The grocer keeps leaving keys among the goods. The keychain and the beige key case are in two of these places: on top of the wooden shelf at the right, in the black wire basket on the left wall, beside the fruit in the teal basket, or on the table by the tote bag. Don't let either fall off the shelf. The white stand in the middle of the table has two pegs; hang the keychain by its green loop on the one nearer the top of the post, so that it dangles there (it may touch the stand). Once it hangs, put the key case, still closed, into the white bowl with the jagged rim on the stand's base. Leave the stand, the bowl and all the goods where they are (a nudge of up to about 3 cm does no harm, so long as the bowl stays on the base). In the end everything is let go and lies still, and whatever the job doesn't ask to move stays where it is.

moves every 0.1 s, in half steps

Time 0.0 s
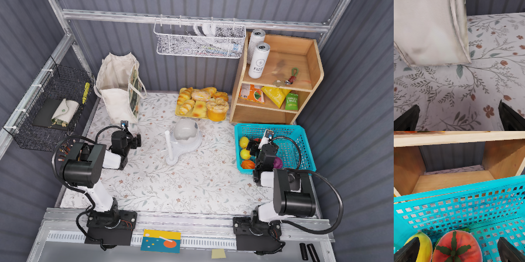C556 R581718387520530593597509476090 L420728400495551586600500506090

R509468507484498505492
R517438513470494508492
R526398524461492513488
R530396522451490513492
R525430510435488516486
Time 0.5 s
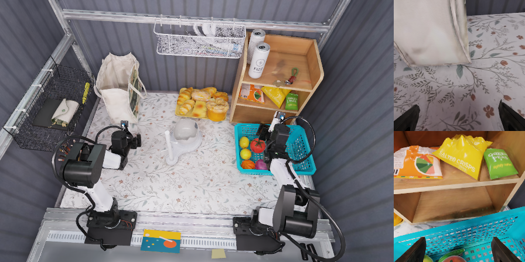C556 R587695395518538591597510476073 L420728400495551586600500506090

R520454499425486519489
R518454497429490517484
R518442497437492516489
R516430495451496511485
R518420497462500508490
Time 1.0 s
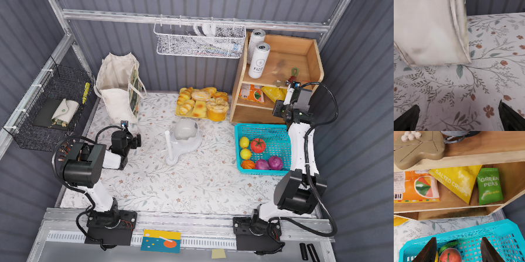C556 R594673403512563577597510476048 L420728400495551586600500506090

R516414499478506503495
R516408507488510499500
R520418533502516494500
R526426558511522489500
R526464560511520491500
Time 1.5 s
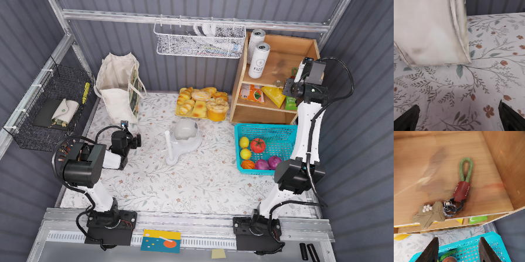C556 R599653412519560578595508470046 L420728400495551586600500506090

R523488551509518491500
R524496536510514493500
R524480532516514493500
R518472533518510493500
R516474531518510495500
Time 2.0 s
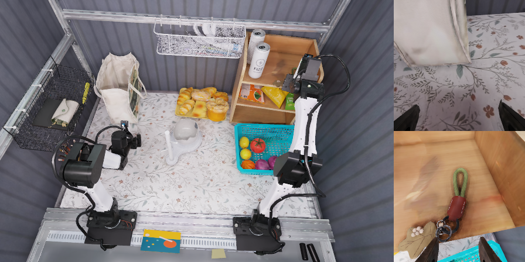C556 R602655418526558577593505465046 L420728400495551586600500506090

R514478529516508495500
R514478529516508495500
R514478527514508495500
R514482527514508495500
R509482521512506497500
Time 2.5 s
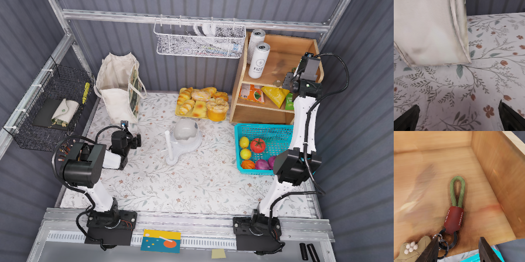C556 R604655422529555579593505463046 L420728400495551586600500506090

R507476516512506497500
R505476512510504497500
R503478510510504497500
R503478510510504497500
R503478510510504497500
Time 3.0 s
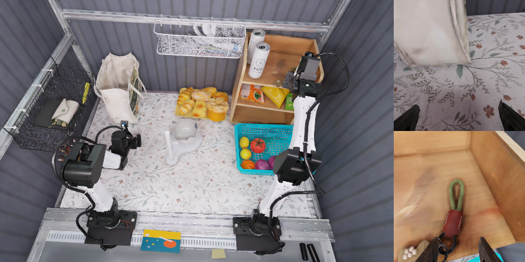C556 R605654423530553579592505462046 L420728400495551586600500506090

R501480508508504497500
R498484506506502500500
R498490504
hold
hold
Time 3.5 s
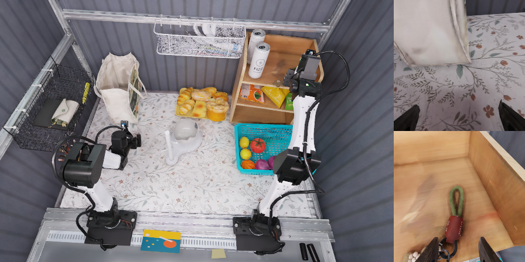C556 R605652424531550581592505461046 L420728400495551586600500506090

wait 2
R501512512498514500500
R502520526498526500500
R502520524498524500500
R505528518496524500500
R514524505496524500500
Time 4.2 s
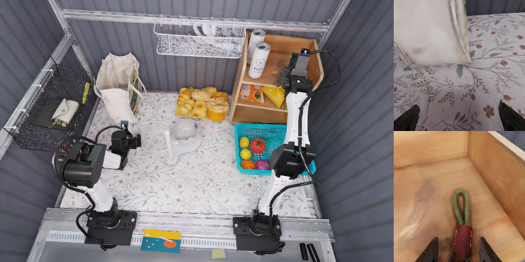C556 R604655430540549577587505452046 L420728400495551586600500506090

R516514505498524500500
R512512501496518500500
R510518499494512500500
R510524495492508501500
R510524495492506501500
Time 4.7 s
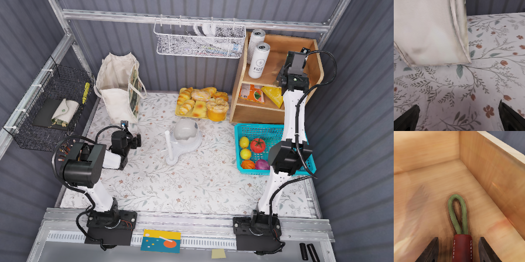C556 R606656433546548575583506445046 L420728400495551586600500506090

R510526499494504500500
R510526501494504500500
R508524499494502500500
R508522499494502500500
R508522497494502500500
R508522497494502500500
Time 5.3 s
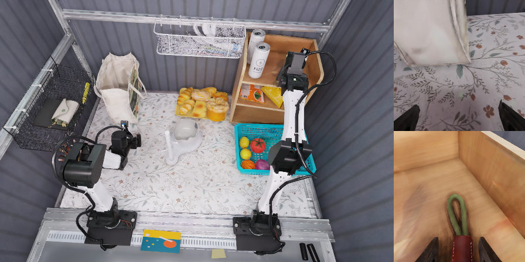C556 R606657433547548574583506444046 L420728400495551586600500506090

R508520497494502500500
R508518497494502500500
R508512497
R504508498
R502506496
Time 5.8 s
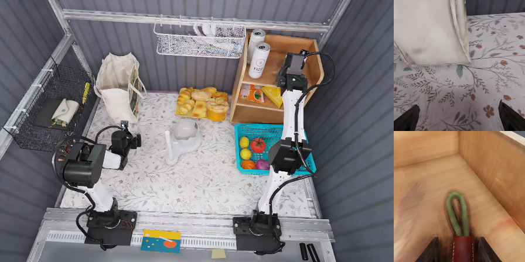C556 R606659434547549573582505444046 L420728400495551586600500506090

R500502496
R500502496
R500502496
hold
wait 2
R500500498500500500460
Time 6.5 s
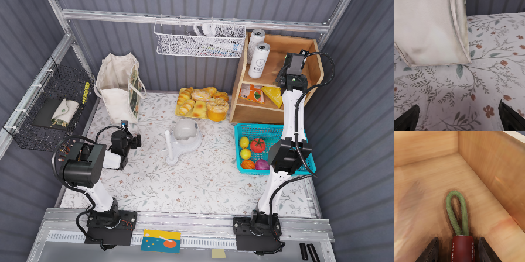C556 R606659434547550573582505443035 L420728400495551586600500506090

R500500498500500500460
R500500498498500500476
R500500498498500500477
R500500498500500500477
R500500500500500500477
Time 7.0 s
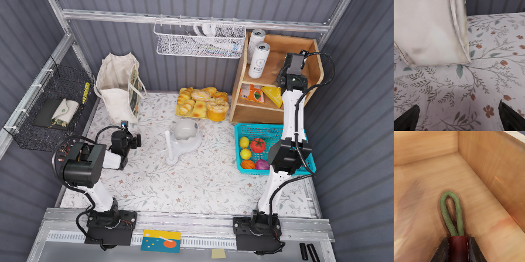C556 R606659433547550573582505443024 L420728400495551586600500506090

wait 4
R496466496516500495490
R493430490531500490490
R480392473538490492490
R471356458538480494490
R474360470534482494490
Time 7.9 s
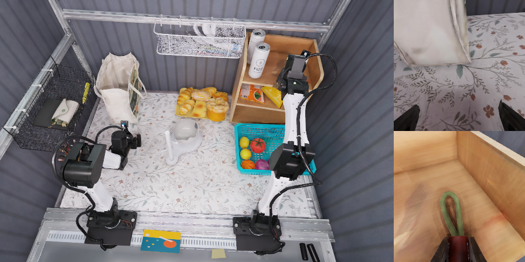C556 R605653430546544577583508445024 L420728400495551586600500506090

R459370459532478496490
R449392449528474498490
R438406436524470498490
R444414448524474498490
R439420450526472498490
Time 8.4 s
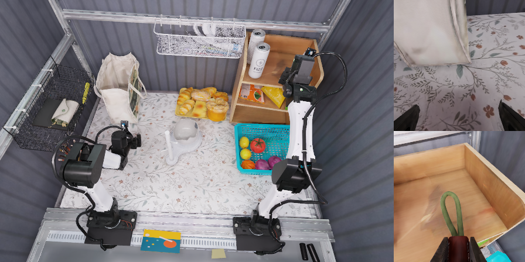C556 R599642419538539584588512455024 L420728400495551586600500506090

R429436451526470498490
R418452443522468499490
R429444457524472498490
R429438457528472498490
R427446453528472498490
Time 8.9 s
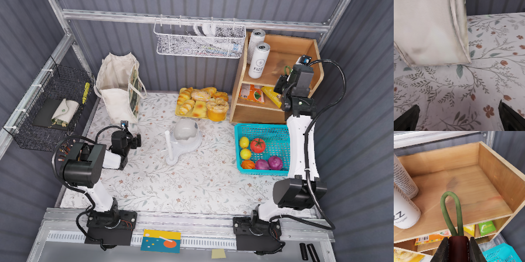C556 R589641409527537589593515466024 L420728400495551586600500506090

R418462443526468498490
R431456456526472498490
R431454456528472498490
R427460457528472500490
R419474449526470500490
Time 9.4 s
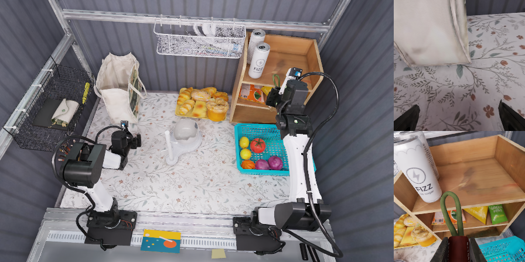C556 R576645396513534593596518480024 L420728400495551586600500506090

R431466458524474500490
R433464460526474500490
R431470458528474500490
R421486451526470502490
R433478460524474502490
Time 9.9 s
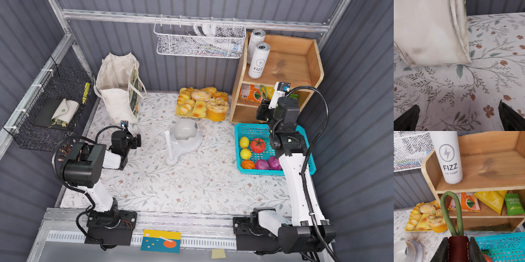C556 R566649387501531595598520492024 L420728400495551586600500506090

R435472462526474502490
R431476462526474504490
R421490453526470504490
R435482462524476504490
R438480464526476504490
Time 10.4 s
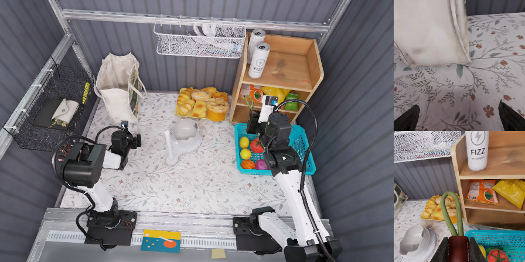C556 R554655377486526595597521508024 L420728400495551586600500506090

R436482464526476506490
R425496457524474506490
R442486464522480507490
R446482467525482508490
R446486467525482510490
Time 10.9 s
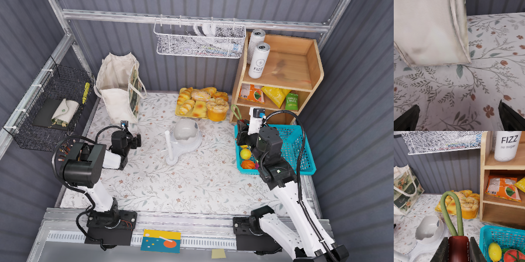C556 R542661369472522593595520523024 L420728400495551586600500506090

R433498460525478510490
R446490469523482511490
R448486471523484511490
R446488471525484512490
R436498464525480514490
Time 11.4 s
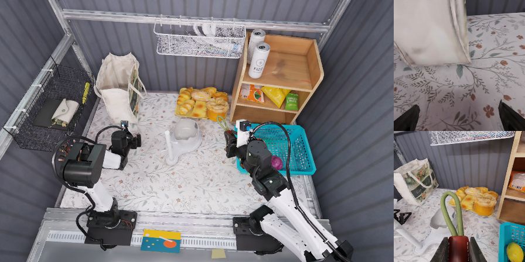C556 R531668362461519590591520536024 L420728400495551586600500506090

R450490473523484515490
R450486475523484515490
R446484475523484517490
R434496468523480517490
R448490475521484517490
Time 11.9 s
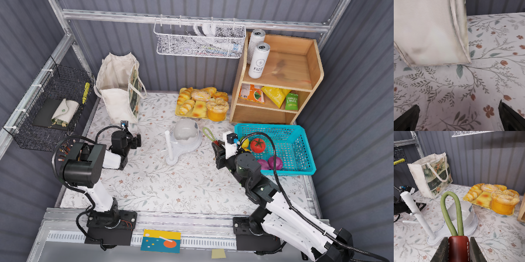C556 R519678355447516584585519550024 L420728400495551586600500506090

R449488479523484519490
R443490482523482519490
R432500476521478517490
R445490480521482517490
R453476483523484519490
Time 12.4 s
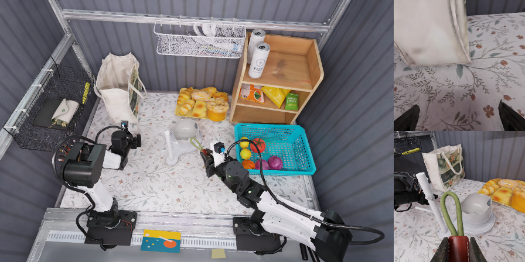C556 R509689351438515577579519559024 L420728400495551586600500506090

R459468487523486521490
R461466489523486521490
R465470488521486519490
R469466486519486519490
R471462484519486517490
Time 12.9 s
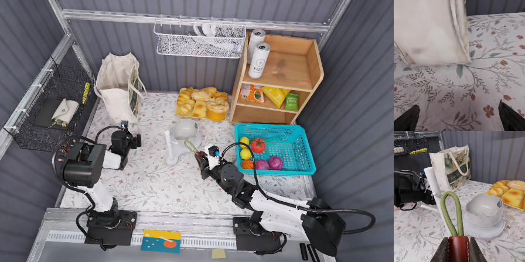C556 R503693351435510575575519563024 L420728400495551586600500506090

R473462484519486517490
R475466486517488515490
R477470485515488513490
R477470483515488513490
R479468485515488513490
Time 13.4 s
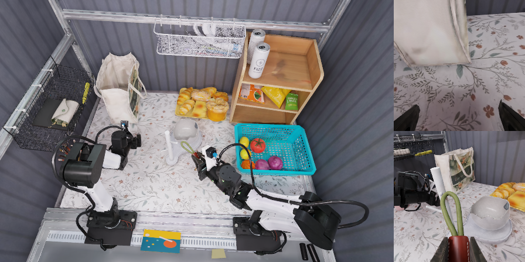C556 R500694350432508573573519566024 L420728400495551586600500506090

R483468485515490513490
R487464487513490511490
R491462487513490511490
R491464487513492511490
R493464486513492511490
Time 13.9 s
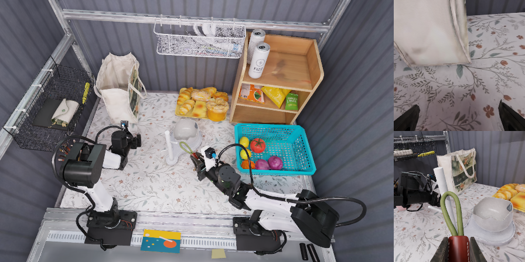C556 R499694350431506572572519567024 L420728400495551586600500506090

R493466488511494511490
R495474492509496507490
R498480494506498506490
R500490498
hold
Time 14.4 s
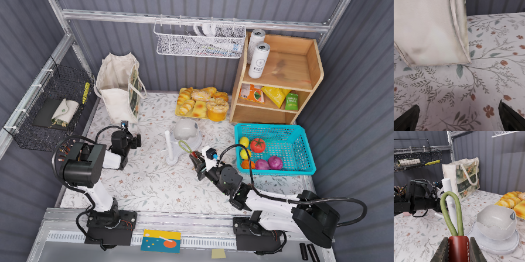C556 R499690348429499571569518570024 L420728400495551586600500506090

hold
R500506500
R500506500
R500506500
R500504502
R500504502
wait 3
R487512511500502500490
R471520522500504502490
R466522526
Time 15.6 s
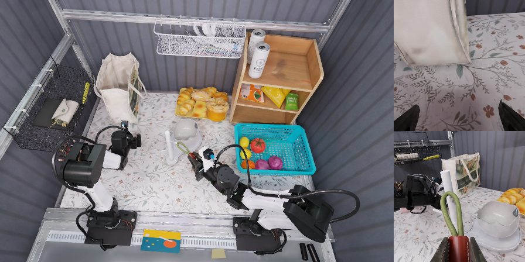C556 R496696350429504570570517569024 L420728400495551586600500506090

R468502524505504510490
R475474524511506517490
R475464522513506519490
R481468519511504519490
R485472517511504517490
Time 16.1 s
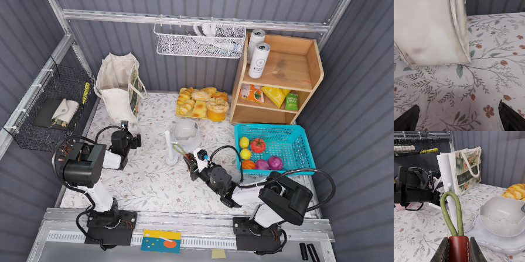C556 R492701352429503571570518569024 L420728400495551586600500506090

R487474515511504517490
R489476515509504515490
R491478513509504515490
R491480513509504515490
R493482511509504513490
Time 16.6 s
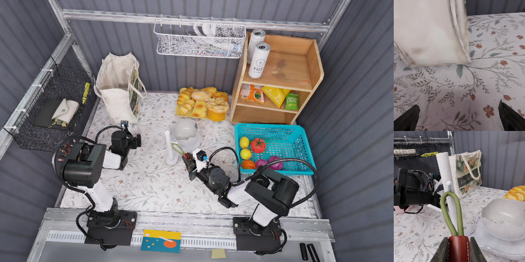C556 R490703353429498571569518570024 L420728400495551586600500506090

R495480510507504512490
R497474508507504512490
R497474508505504510490
R497480508503504508490
R497482508502504506490
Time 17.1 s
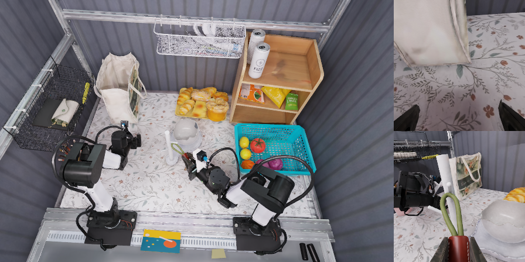C556 R490703354430496571569519570024 L420728400495551586600500506090

R497482508502504506490
R496482506502502506490
R496484504
R498488504
R498492502
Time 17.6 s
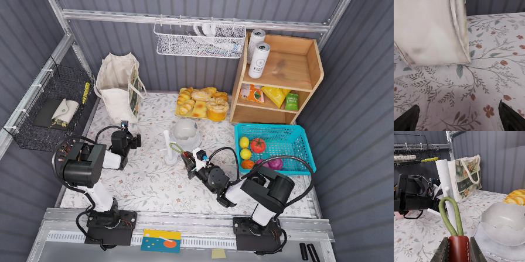C556 R490701354430494572570519569024 L420728400495551586600500506090

R500494502
R500496500
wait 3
R519498491
R537498482
R552500473500502500490
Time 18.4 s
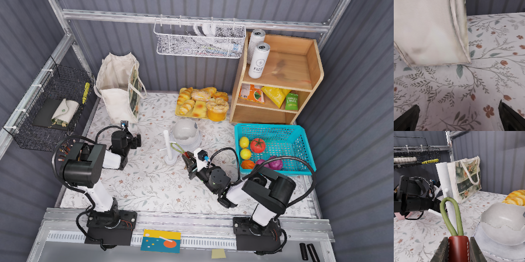C556 R492700353431493572569520569024 L420728400495551586600500506090

R562502468
R548494475502502502490
R537490482502502502490
R522482493504502504490
R514478497504502504490
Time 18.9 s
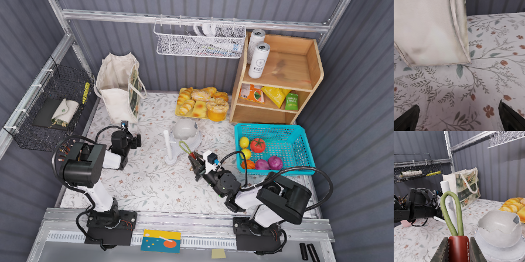C556 R498692349432483571568522570024 L420728400495551586600500506090

R500492504
R493502509500500498490
R489508511
R487518511497500492490
R485524511495498490490
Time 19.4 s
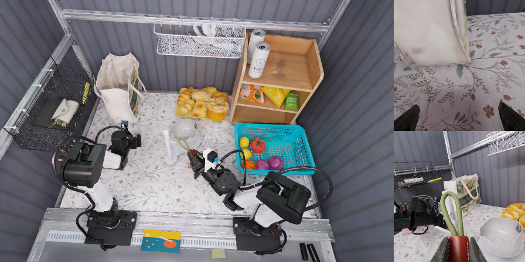C556 R496689351433479571568523570024 L420728400495551586600500506090

R485524511495498490490
R485526511495498490490
R486528507493498490490
R492528505495498490490
R496524502495498490490
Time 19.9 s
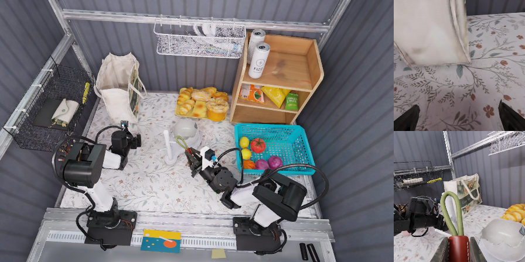C556 R494689352433479571568523570024 L420728400495551586600500506090

R498526502495500490490
R498526500495498490490
R498526502495500490490
R498526502495500490490
R498524500495498490490
R498520500495498492490
R500514500498498494490
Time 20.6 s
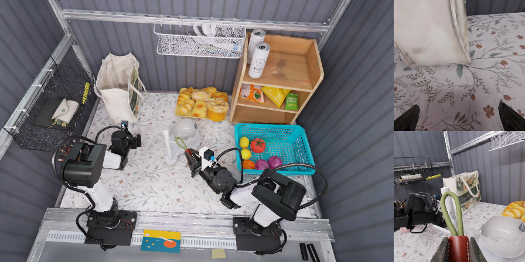C556 R494691353433483572568522570024 L420728400495551586600500506090

R502510500
R502506498
R502504498
R502504498
R502504498
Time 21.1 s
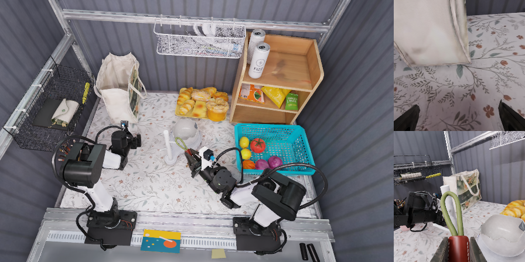C556 R494692353432483571568522570024 L420728400495551586600500506090

hold
hold
hold
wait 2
R492506503500500498490
R486512505498500496490
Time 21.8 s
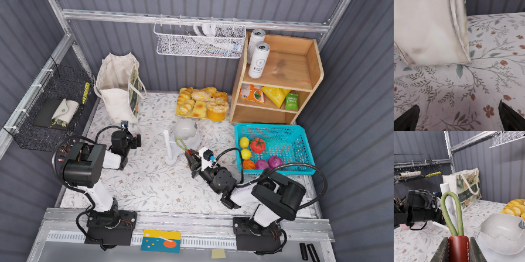C556 R494692352432484571568522570024 L420728400495551586600500506090

R481516509
R479508509498500496490
R477500514
R477494514
R479502513500500500490
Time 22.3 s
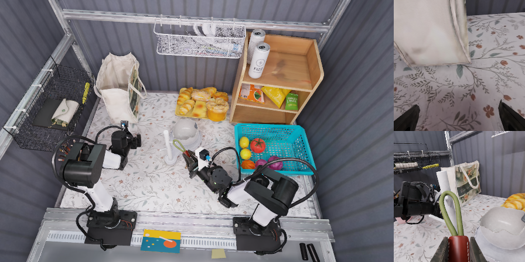C556 R491698354431491572569521569024 L420728400495551586600500506090

R483500511
R487492509502500502490
R486496507500500500490
R486500507
R486504507500500498490
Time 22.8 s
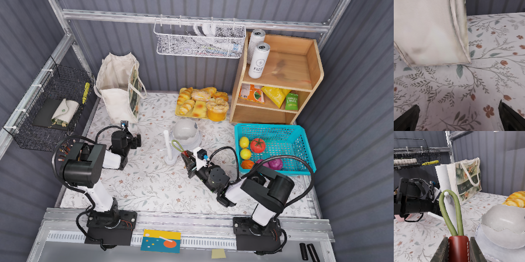C556 R490700355431492572569520569024 L420728400495551586600500506090

R488504507
R490500505
R492498503
R492498503
R492498503
R494498502
R494496504
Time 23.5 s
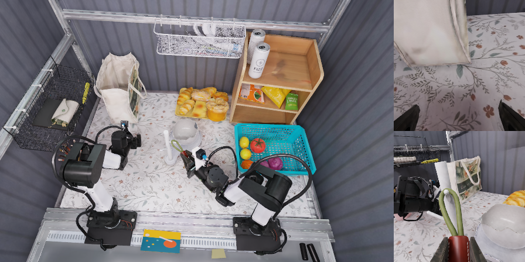C556 R489701356431493572569520569024 L420728400495551586600500506090

R496496504
R498496502
hold
hold
hold
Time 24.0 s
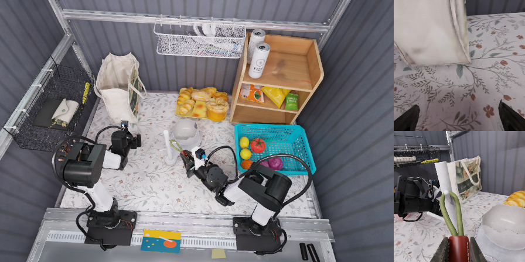C556 R488701356431493572569520569024 L420728400495551586600500506090

R500498502500502502529
R500498502500502502529
R500498500500500502524
hold
hold
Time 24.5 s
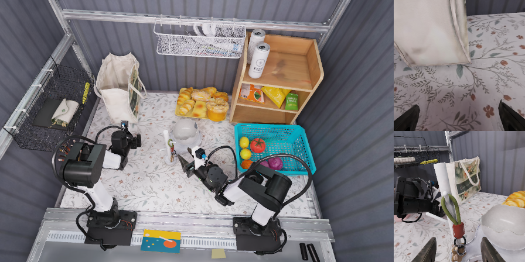C556 R488700356431493572570520569051 L420728400495551586600500506090

hold
R523494482
R548486467
R578468465500506500500
R593448476500512502500
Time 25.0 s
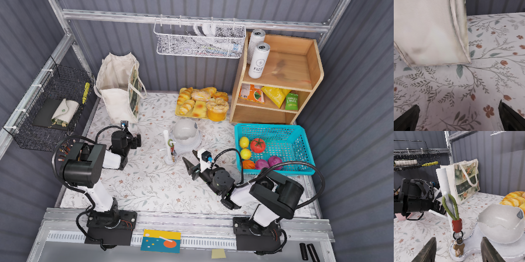C556 R495696352432490572570520569051 L420728400495551586600500506090

R600444493498518498500
R607462507493524492500
R573508509487518485500
R534548506483510479500
R504574506478502475500
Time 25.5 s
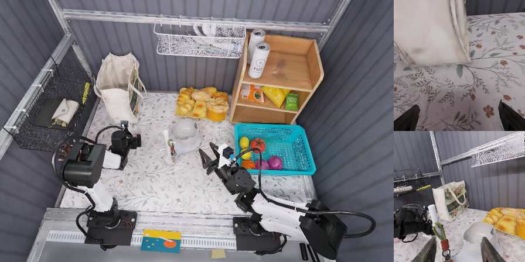C556 R510681352440482578575522562051 L420728400495551586600500506090

R500568506483502479500
R504544502489502487500
R508528501493502492500
R506522502494502494500
R506512500
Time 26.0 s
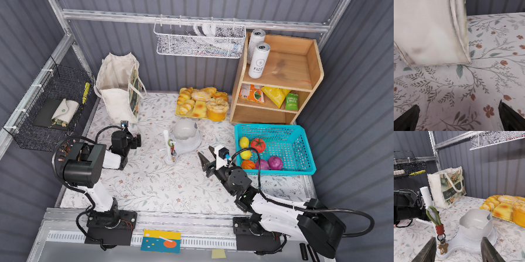C556 R510688352440493580577520560051 L420728400495551586600500506090

hold
hold
hold
hold
hold
L503454490498498502500
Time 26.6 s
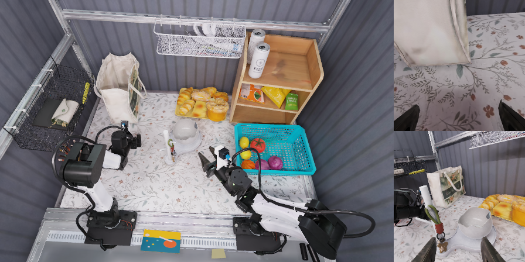C556 R510688352440493580578520560051 L420728400495551586600500506090

L509410479494494506500
L510366471495492508495
L510350471493490511495
L499376460481488511495
L491406450471486514500
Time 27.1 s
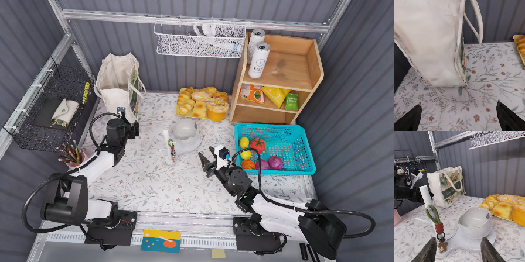C556 R510688352440493580578520560051 L423697398492546589600504507084

L482416443467488514500
L478408441469490512500
L470398440471492512494
L466392440473496510494
L456396439475498510495
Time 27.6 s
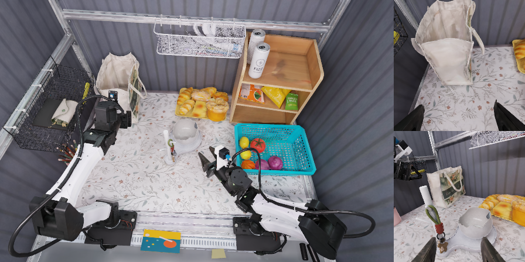C556 R510688352440493580577520560051 L422673393487552584599508510079

L446402435473502510500
L437410432472508508500
L433414432472512508500
L426436435472518506500
L422454439470524504500
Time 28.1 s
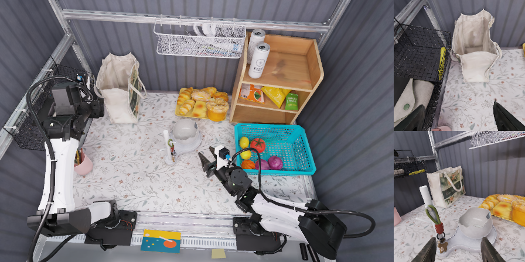C556 R510688352440493580577520560051 L403645383482557580598513513077

L428482445472526500500
L443498454476530498500
L461510462478532495500
L482508473484530495500
L489508481490528495500
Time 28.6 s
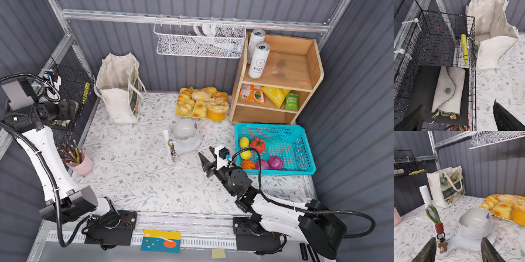C556 R510688352440493580577520560051 L386642376486566574599514507077

L491512485494526496500
L489510487496522496500
L487508491496518496500
L494504494498516496500
L498502494498514498500
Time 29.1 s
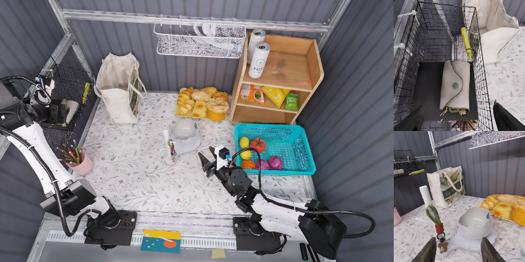C556 R510688352440493580577520560051 L379644374493569572599512498077

L500502494500512498500
L500500494500512496500
L498500494500510496500
L498502494498510496500
L504502496500510496500
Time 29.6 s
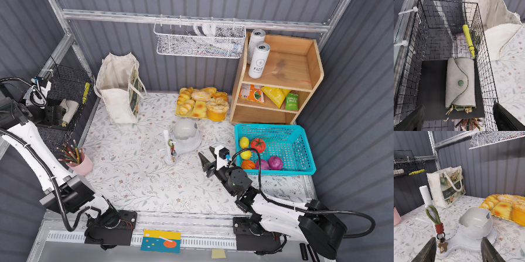C556 R510688352440493580577520560051 L376645374494569572599513495077

L510498495500508496500
L512496497500508496500
L514496497500506496500
L512498497500506494500
L512500497500504494500
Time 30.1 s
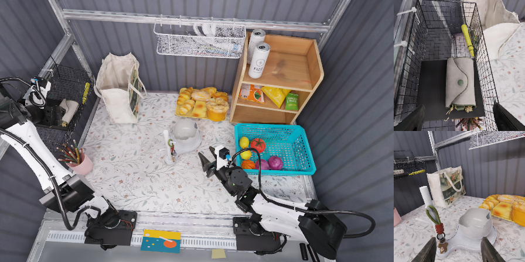C556 R510688352440493580577520560051 L376645373496569572599512493077

L510498497500504496500
L506500498
hold
hold
hold
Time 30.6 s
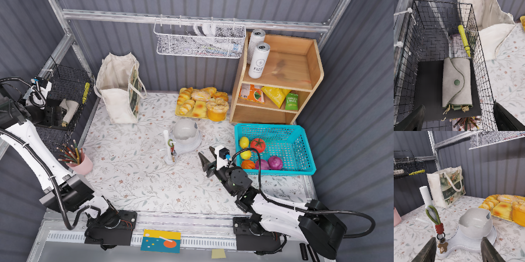C556 R510688352440493580577520560051 L377645373498569572599511492077

hold
L495516512498502500500
L491534523496504498500
L486550533496506498500
L483560539494508498500
L485556543498508502500
L489546541500508504500
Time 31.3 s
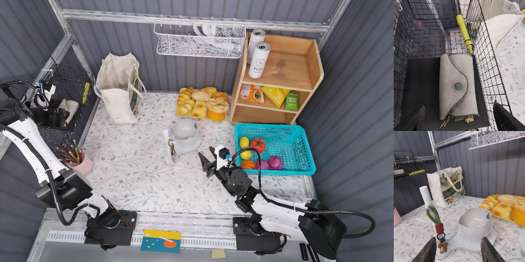C556 R510688352440493580577520560051 L375654377502573569599507489077

L494528530502506504500
L492522529504504506500
L494522526504502506500
L496528524
L497516518
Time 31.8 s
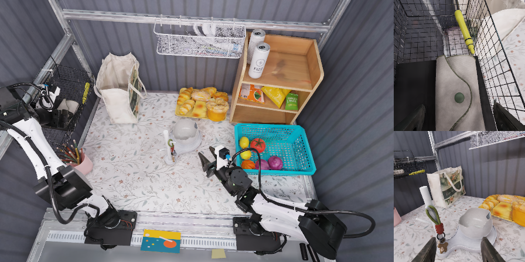C556 R510688352440493580577520560051 L374660381504573569599508486077

L495512516
L495512514
L497518514
L497520514
L497518514
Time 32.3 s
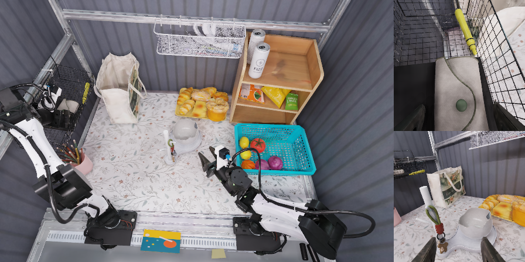C556 R510688352440493580577520560051 L374662383504572569599509486077

L497512512
L497508508
L496506506
L498508506
L498508504
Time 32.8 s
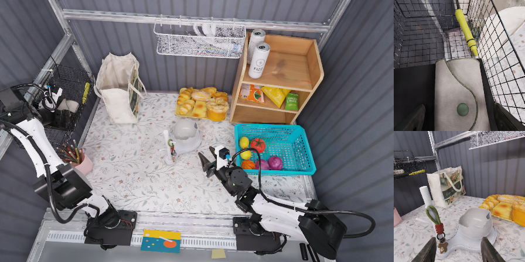C556 R510688352440493580577520560051 L373662384504571570598510485077

L498508504
L498506502
hold
hold
L500496498
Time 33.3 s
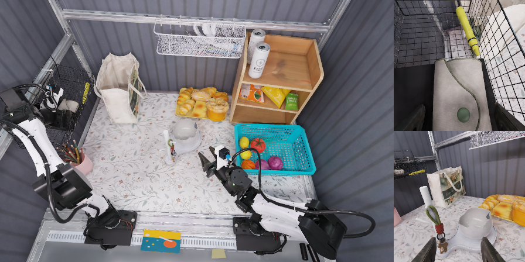C556 R510688352440493580577520560051 L373664385502572569599510486077

L502496498
L502496498
L502496498
L502496498
hold
hold
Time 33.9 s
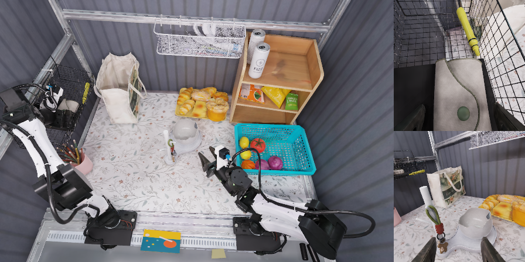C556 R510688352440493580577520560051 L373663384502572570599510487077

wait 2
L500500500500500498464
L500500500500500498464
L500500500498500500481
L500500500498500500482
L500500500500500500482
L500500500500500500482
L508462493502502498490
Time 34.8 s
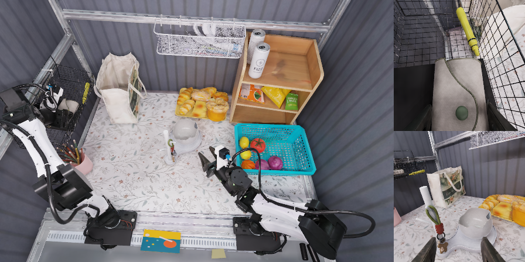C556 R510688352440493580577520560051 L373663384502572570599510487060

L517426485506502498490
L531394484510502497490
L547390485508504495490
L570432495501502490490
L587474508493502486490
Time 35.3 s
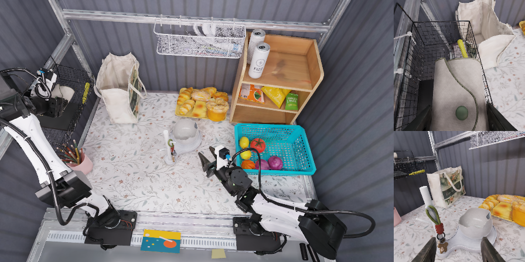C556 R510688352440493580577520560051 L381643383501566575598514486060

L591506514487500485490
L559504506491494491490
L550498505496490496490
L555496508498488498490
L571502511496488498490
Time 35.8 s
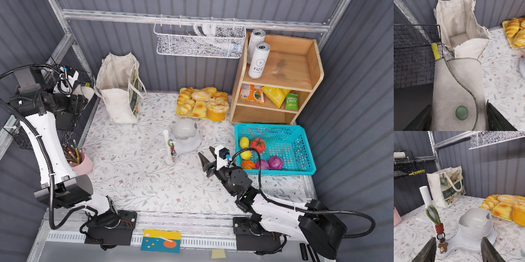C556 R510688352440493580577520560051 L398644385507572570598508482060

L551504513498490498490
L543510515498486498490
L543514519496484498490
L562516524496486498490
L546506523500488498490
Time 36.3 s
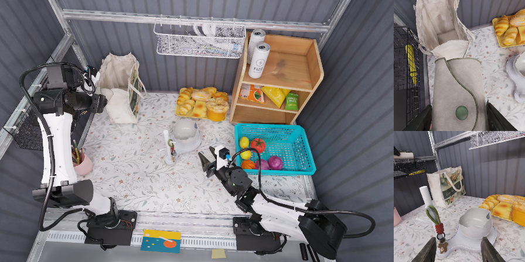C556 R510688352440493580577520560051 L414647387508576565598505482060

L540514523498484498490
L542520527496482498490
L560530532494484496490
L546528531496486496490
L540532531494484496490
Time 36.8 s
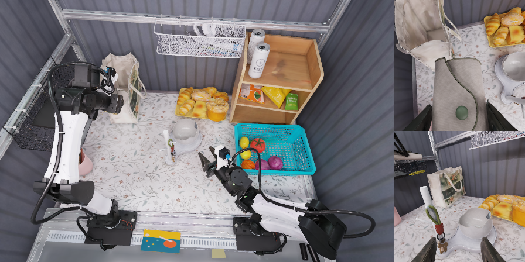C556 R510688352440493580577520560051 L427651388508579561599502484060

L546532533494482496490
L562536534492482497490
L550528531494486496490
L546524529494484494490
L546520525496482494490
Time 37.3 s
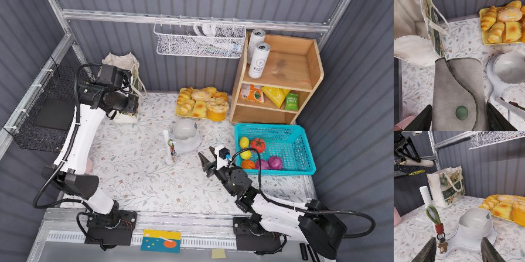C556 R510688352440493580577520560051 L438658392507583555599499488060

L560526524494482494490
L551526517492488497490
L547532519490486497490
L547534517488484495490
L559540516486482495490
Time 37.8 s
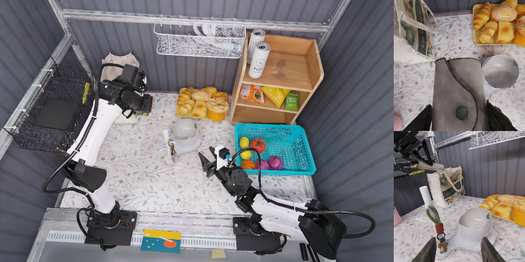C556 R510688352440493580577520560051 L452663395509586550600494493060

L549534513488486497490
L547540511486486497490
L545542511486484497490
L557548512484484495490
L547544509486488497490
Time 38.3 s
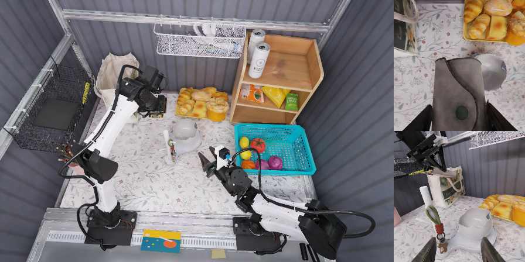C556 R510688352440493580577520560051 L464671397510590542599489499060

L547550507482488497490
L548550505480486495490
L563556506479486491490
L550552499480490493490
L548560495478490493490
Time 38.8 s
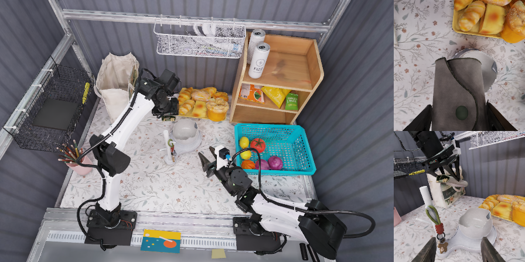C556 R510688352440493580577520560051 L475680398512594533599486506060

L548560497477488491490
L554564498475486492490
L546560497478490493490
L538560492478490495490
L525554488480492495490
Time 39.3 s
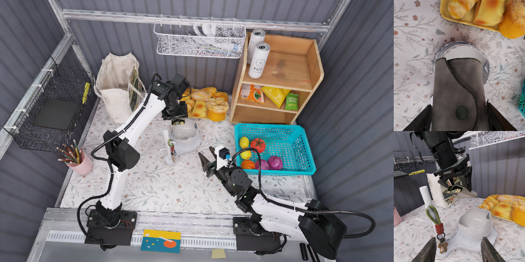C556 R510688352440493580577520560051 L484689399515596524598482512060

L522546493482492495490
L520546495484492495490
L518546495486494497490
L516540495488496499490
L516540495488496499490
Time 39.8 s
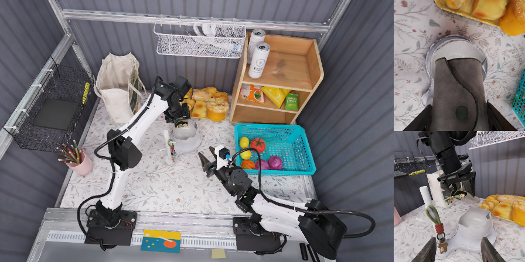C556 R510688352440493580577520560051 L486693399518597519596479518060

L514542497488496501490
L514544497488496501490
L512542497488498501490
L510534497490498501490
L506528498492498501490
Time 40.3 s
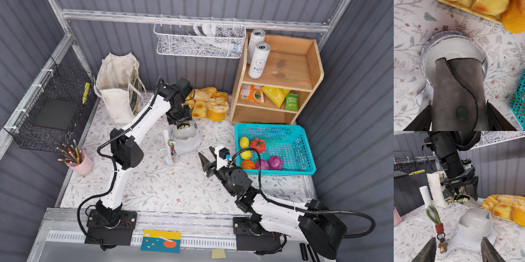C556 R510688352440493580577520560051 L488697399519597515595478520060

L504524498494498502490
L502522498494500502490
L502524498494500502490
L502524496494500504490
L500522498494500504490
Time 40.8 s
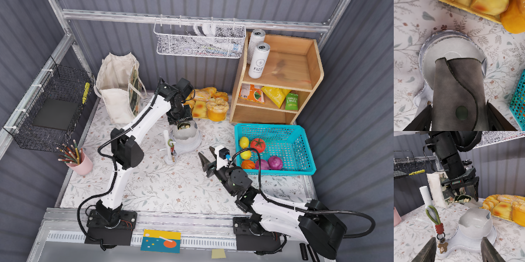C556 R510688352440493580577520560051 L489697399520597515595477520060

L498520496494500504490
L498512496
L496502496
L496498496
L496498496
L496498496
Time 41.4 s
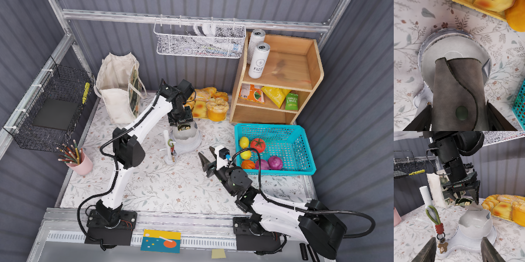C556 R510688352440493580577520560051 L489700399518597512596479521060

L498498498
hold
hold
hold
L500496502
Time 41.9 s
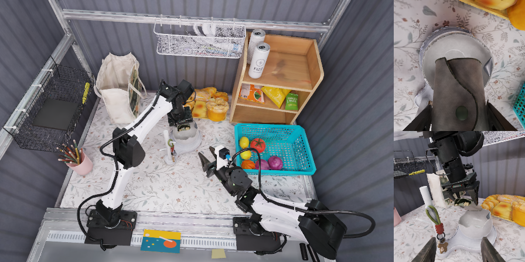C556 R510688352440493580577520560051 L489700398518598512596480521060

L500496502
L505524510496500498490
L509550515492502499490
L511572519488502499490
L513576519488504497490
L509554517492502497490
L505540516496502496490
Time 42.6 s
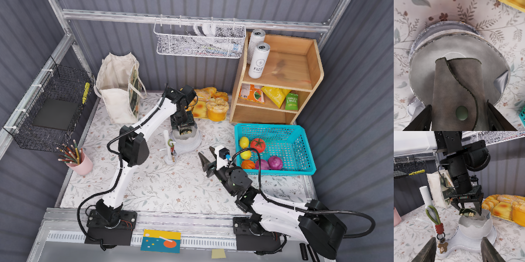C556 R510688352440493580577520560051 L491712400517598504596483522060

L501534512
L501536510
L498532506498504498490
L499524508
L501520510
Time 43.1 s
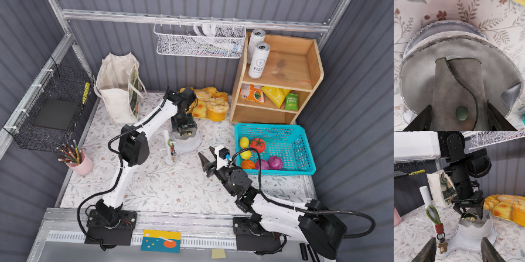C556 R510688352440493580577520560051 L491717401517598503596483522060

L499524508498504498490
L497522508
L497524508
L496524506
L496522504
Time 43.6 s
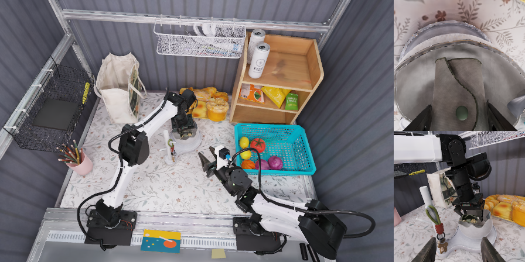C556 R510688352440493580577520560051 L491719401517598503596482522060

L496516504
L498512504
L496512502
L496512502
L496512502
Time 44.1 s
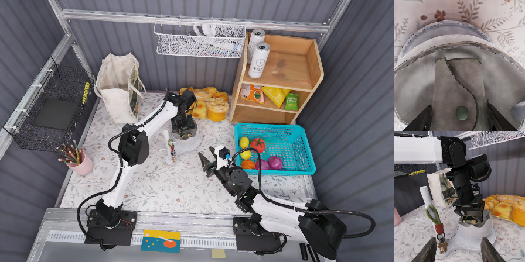C556 R510688352440493580577520560051 L491720401518598503596482521060

L496508502
L498506500
L500504498
hold
hold
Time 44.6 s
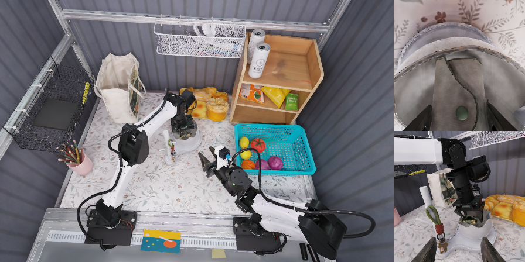C556 R510688352440493580577520560051 L491721402518598502596482521060

L500502498498500500514
L500502498498500500514
L500502498498500500512
hold
hold
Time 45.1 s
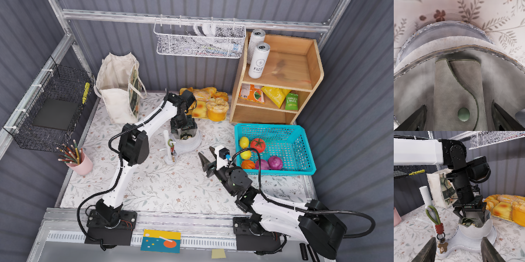C556 R510688352440493580577520560051 L491721402518598502596482521072

hold
L490448497504498502500
L480402495510496501500
L468366502522494505500
L454352507532492506500
L439344514545490509500
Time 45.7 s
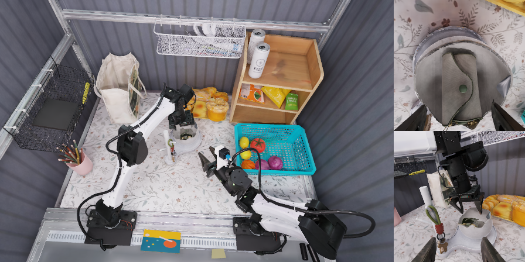C556 R510688352440493580577520560051 L488709402517598508596482521072

L431334525555488510500
L445374522545490507500
L463422518530492506500
L481466515518496505500
L489484513512498503500
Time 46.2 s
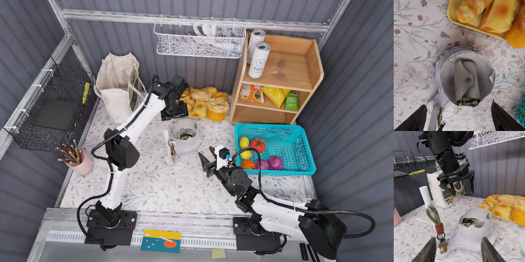C556 R510688352440493580577520560051 L482693403513596525596482521072

L493480511512498501500
L495476510512498501500
L495472508512498499500
L496472506510498499500
L498476502508500497500
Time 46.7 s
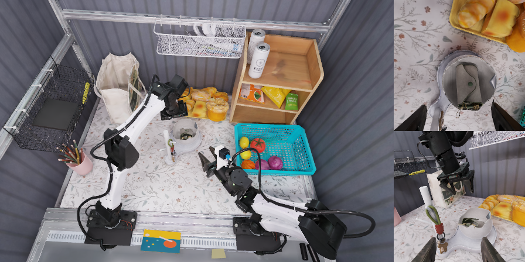C556 R510688352440493580577520560051 L481693404511595528596482521072

L500484500
L502492500
hold
L500508498
L500508498
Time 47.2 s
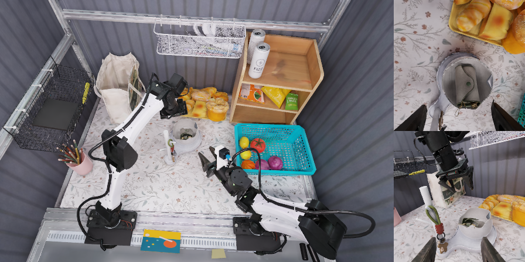C556 R510688352440493580577520560051 L481690404513594531596481521072

L502506498
hold
hold
hold
hold
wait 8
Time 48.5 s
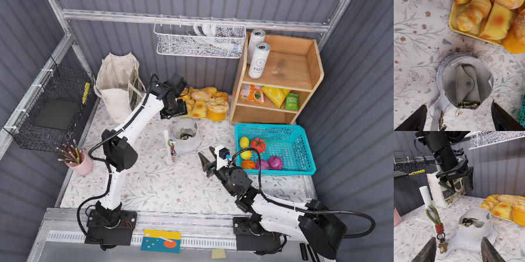C556 R510688352440493580577520560051 L481690404512594531596481520073

hold
hold
hold
hold
hold
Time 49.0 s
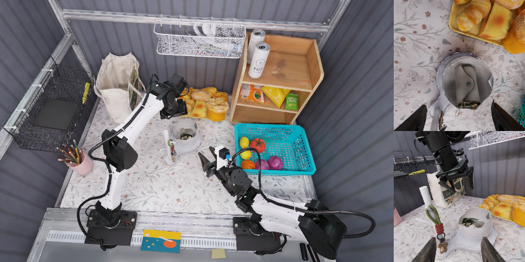C556 R510688352440493580577520560051 L481690404512594531596481520073

done
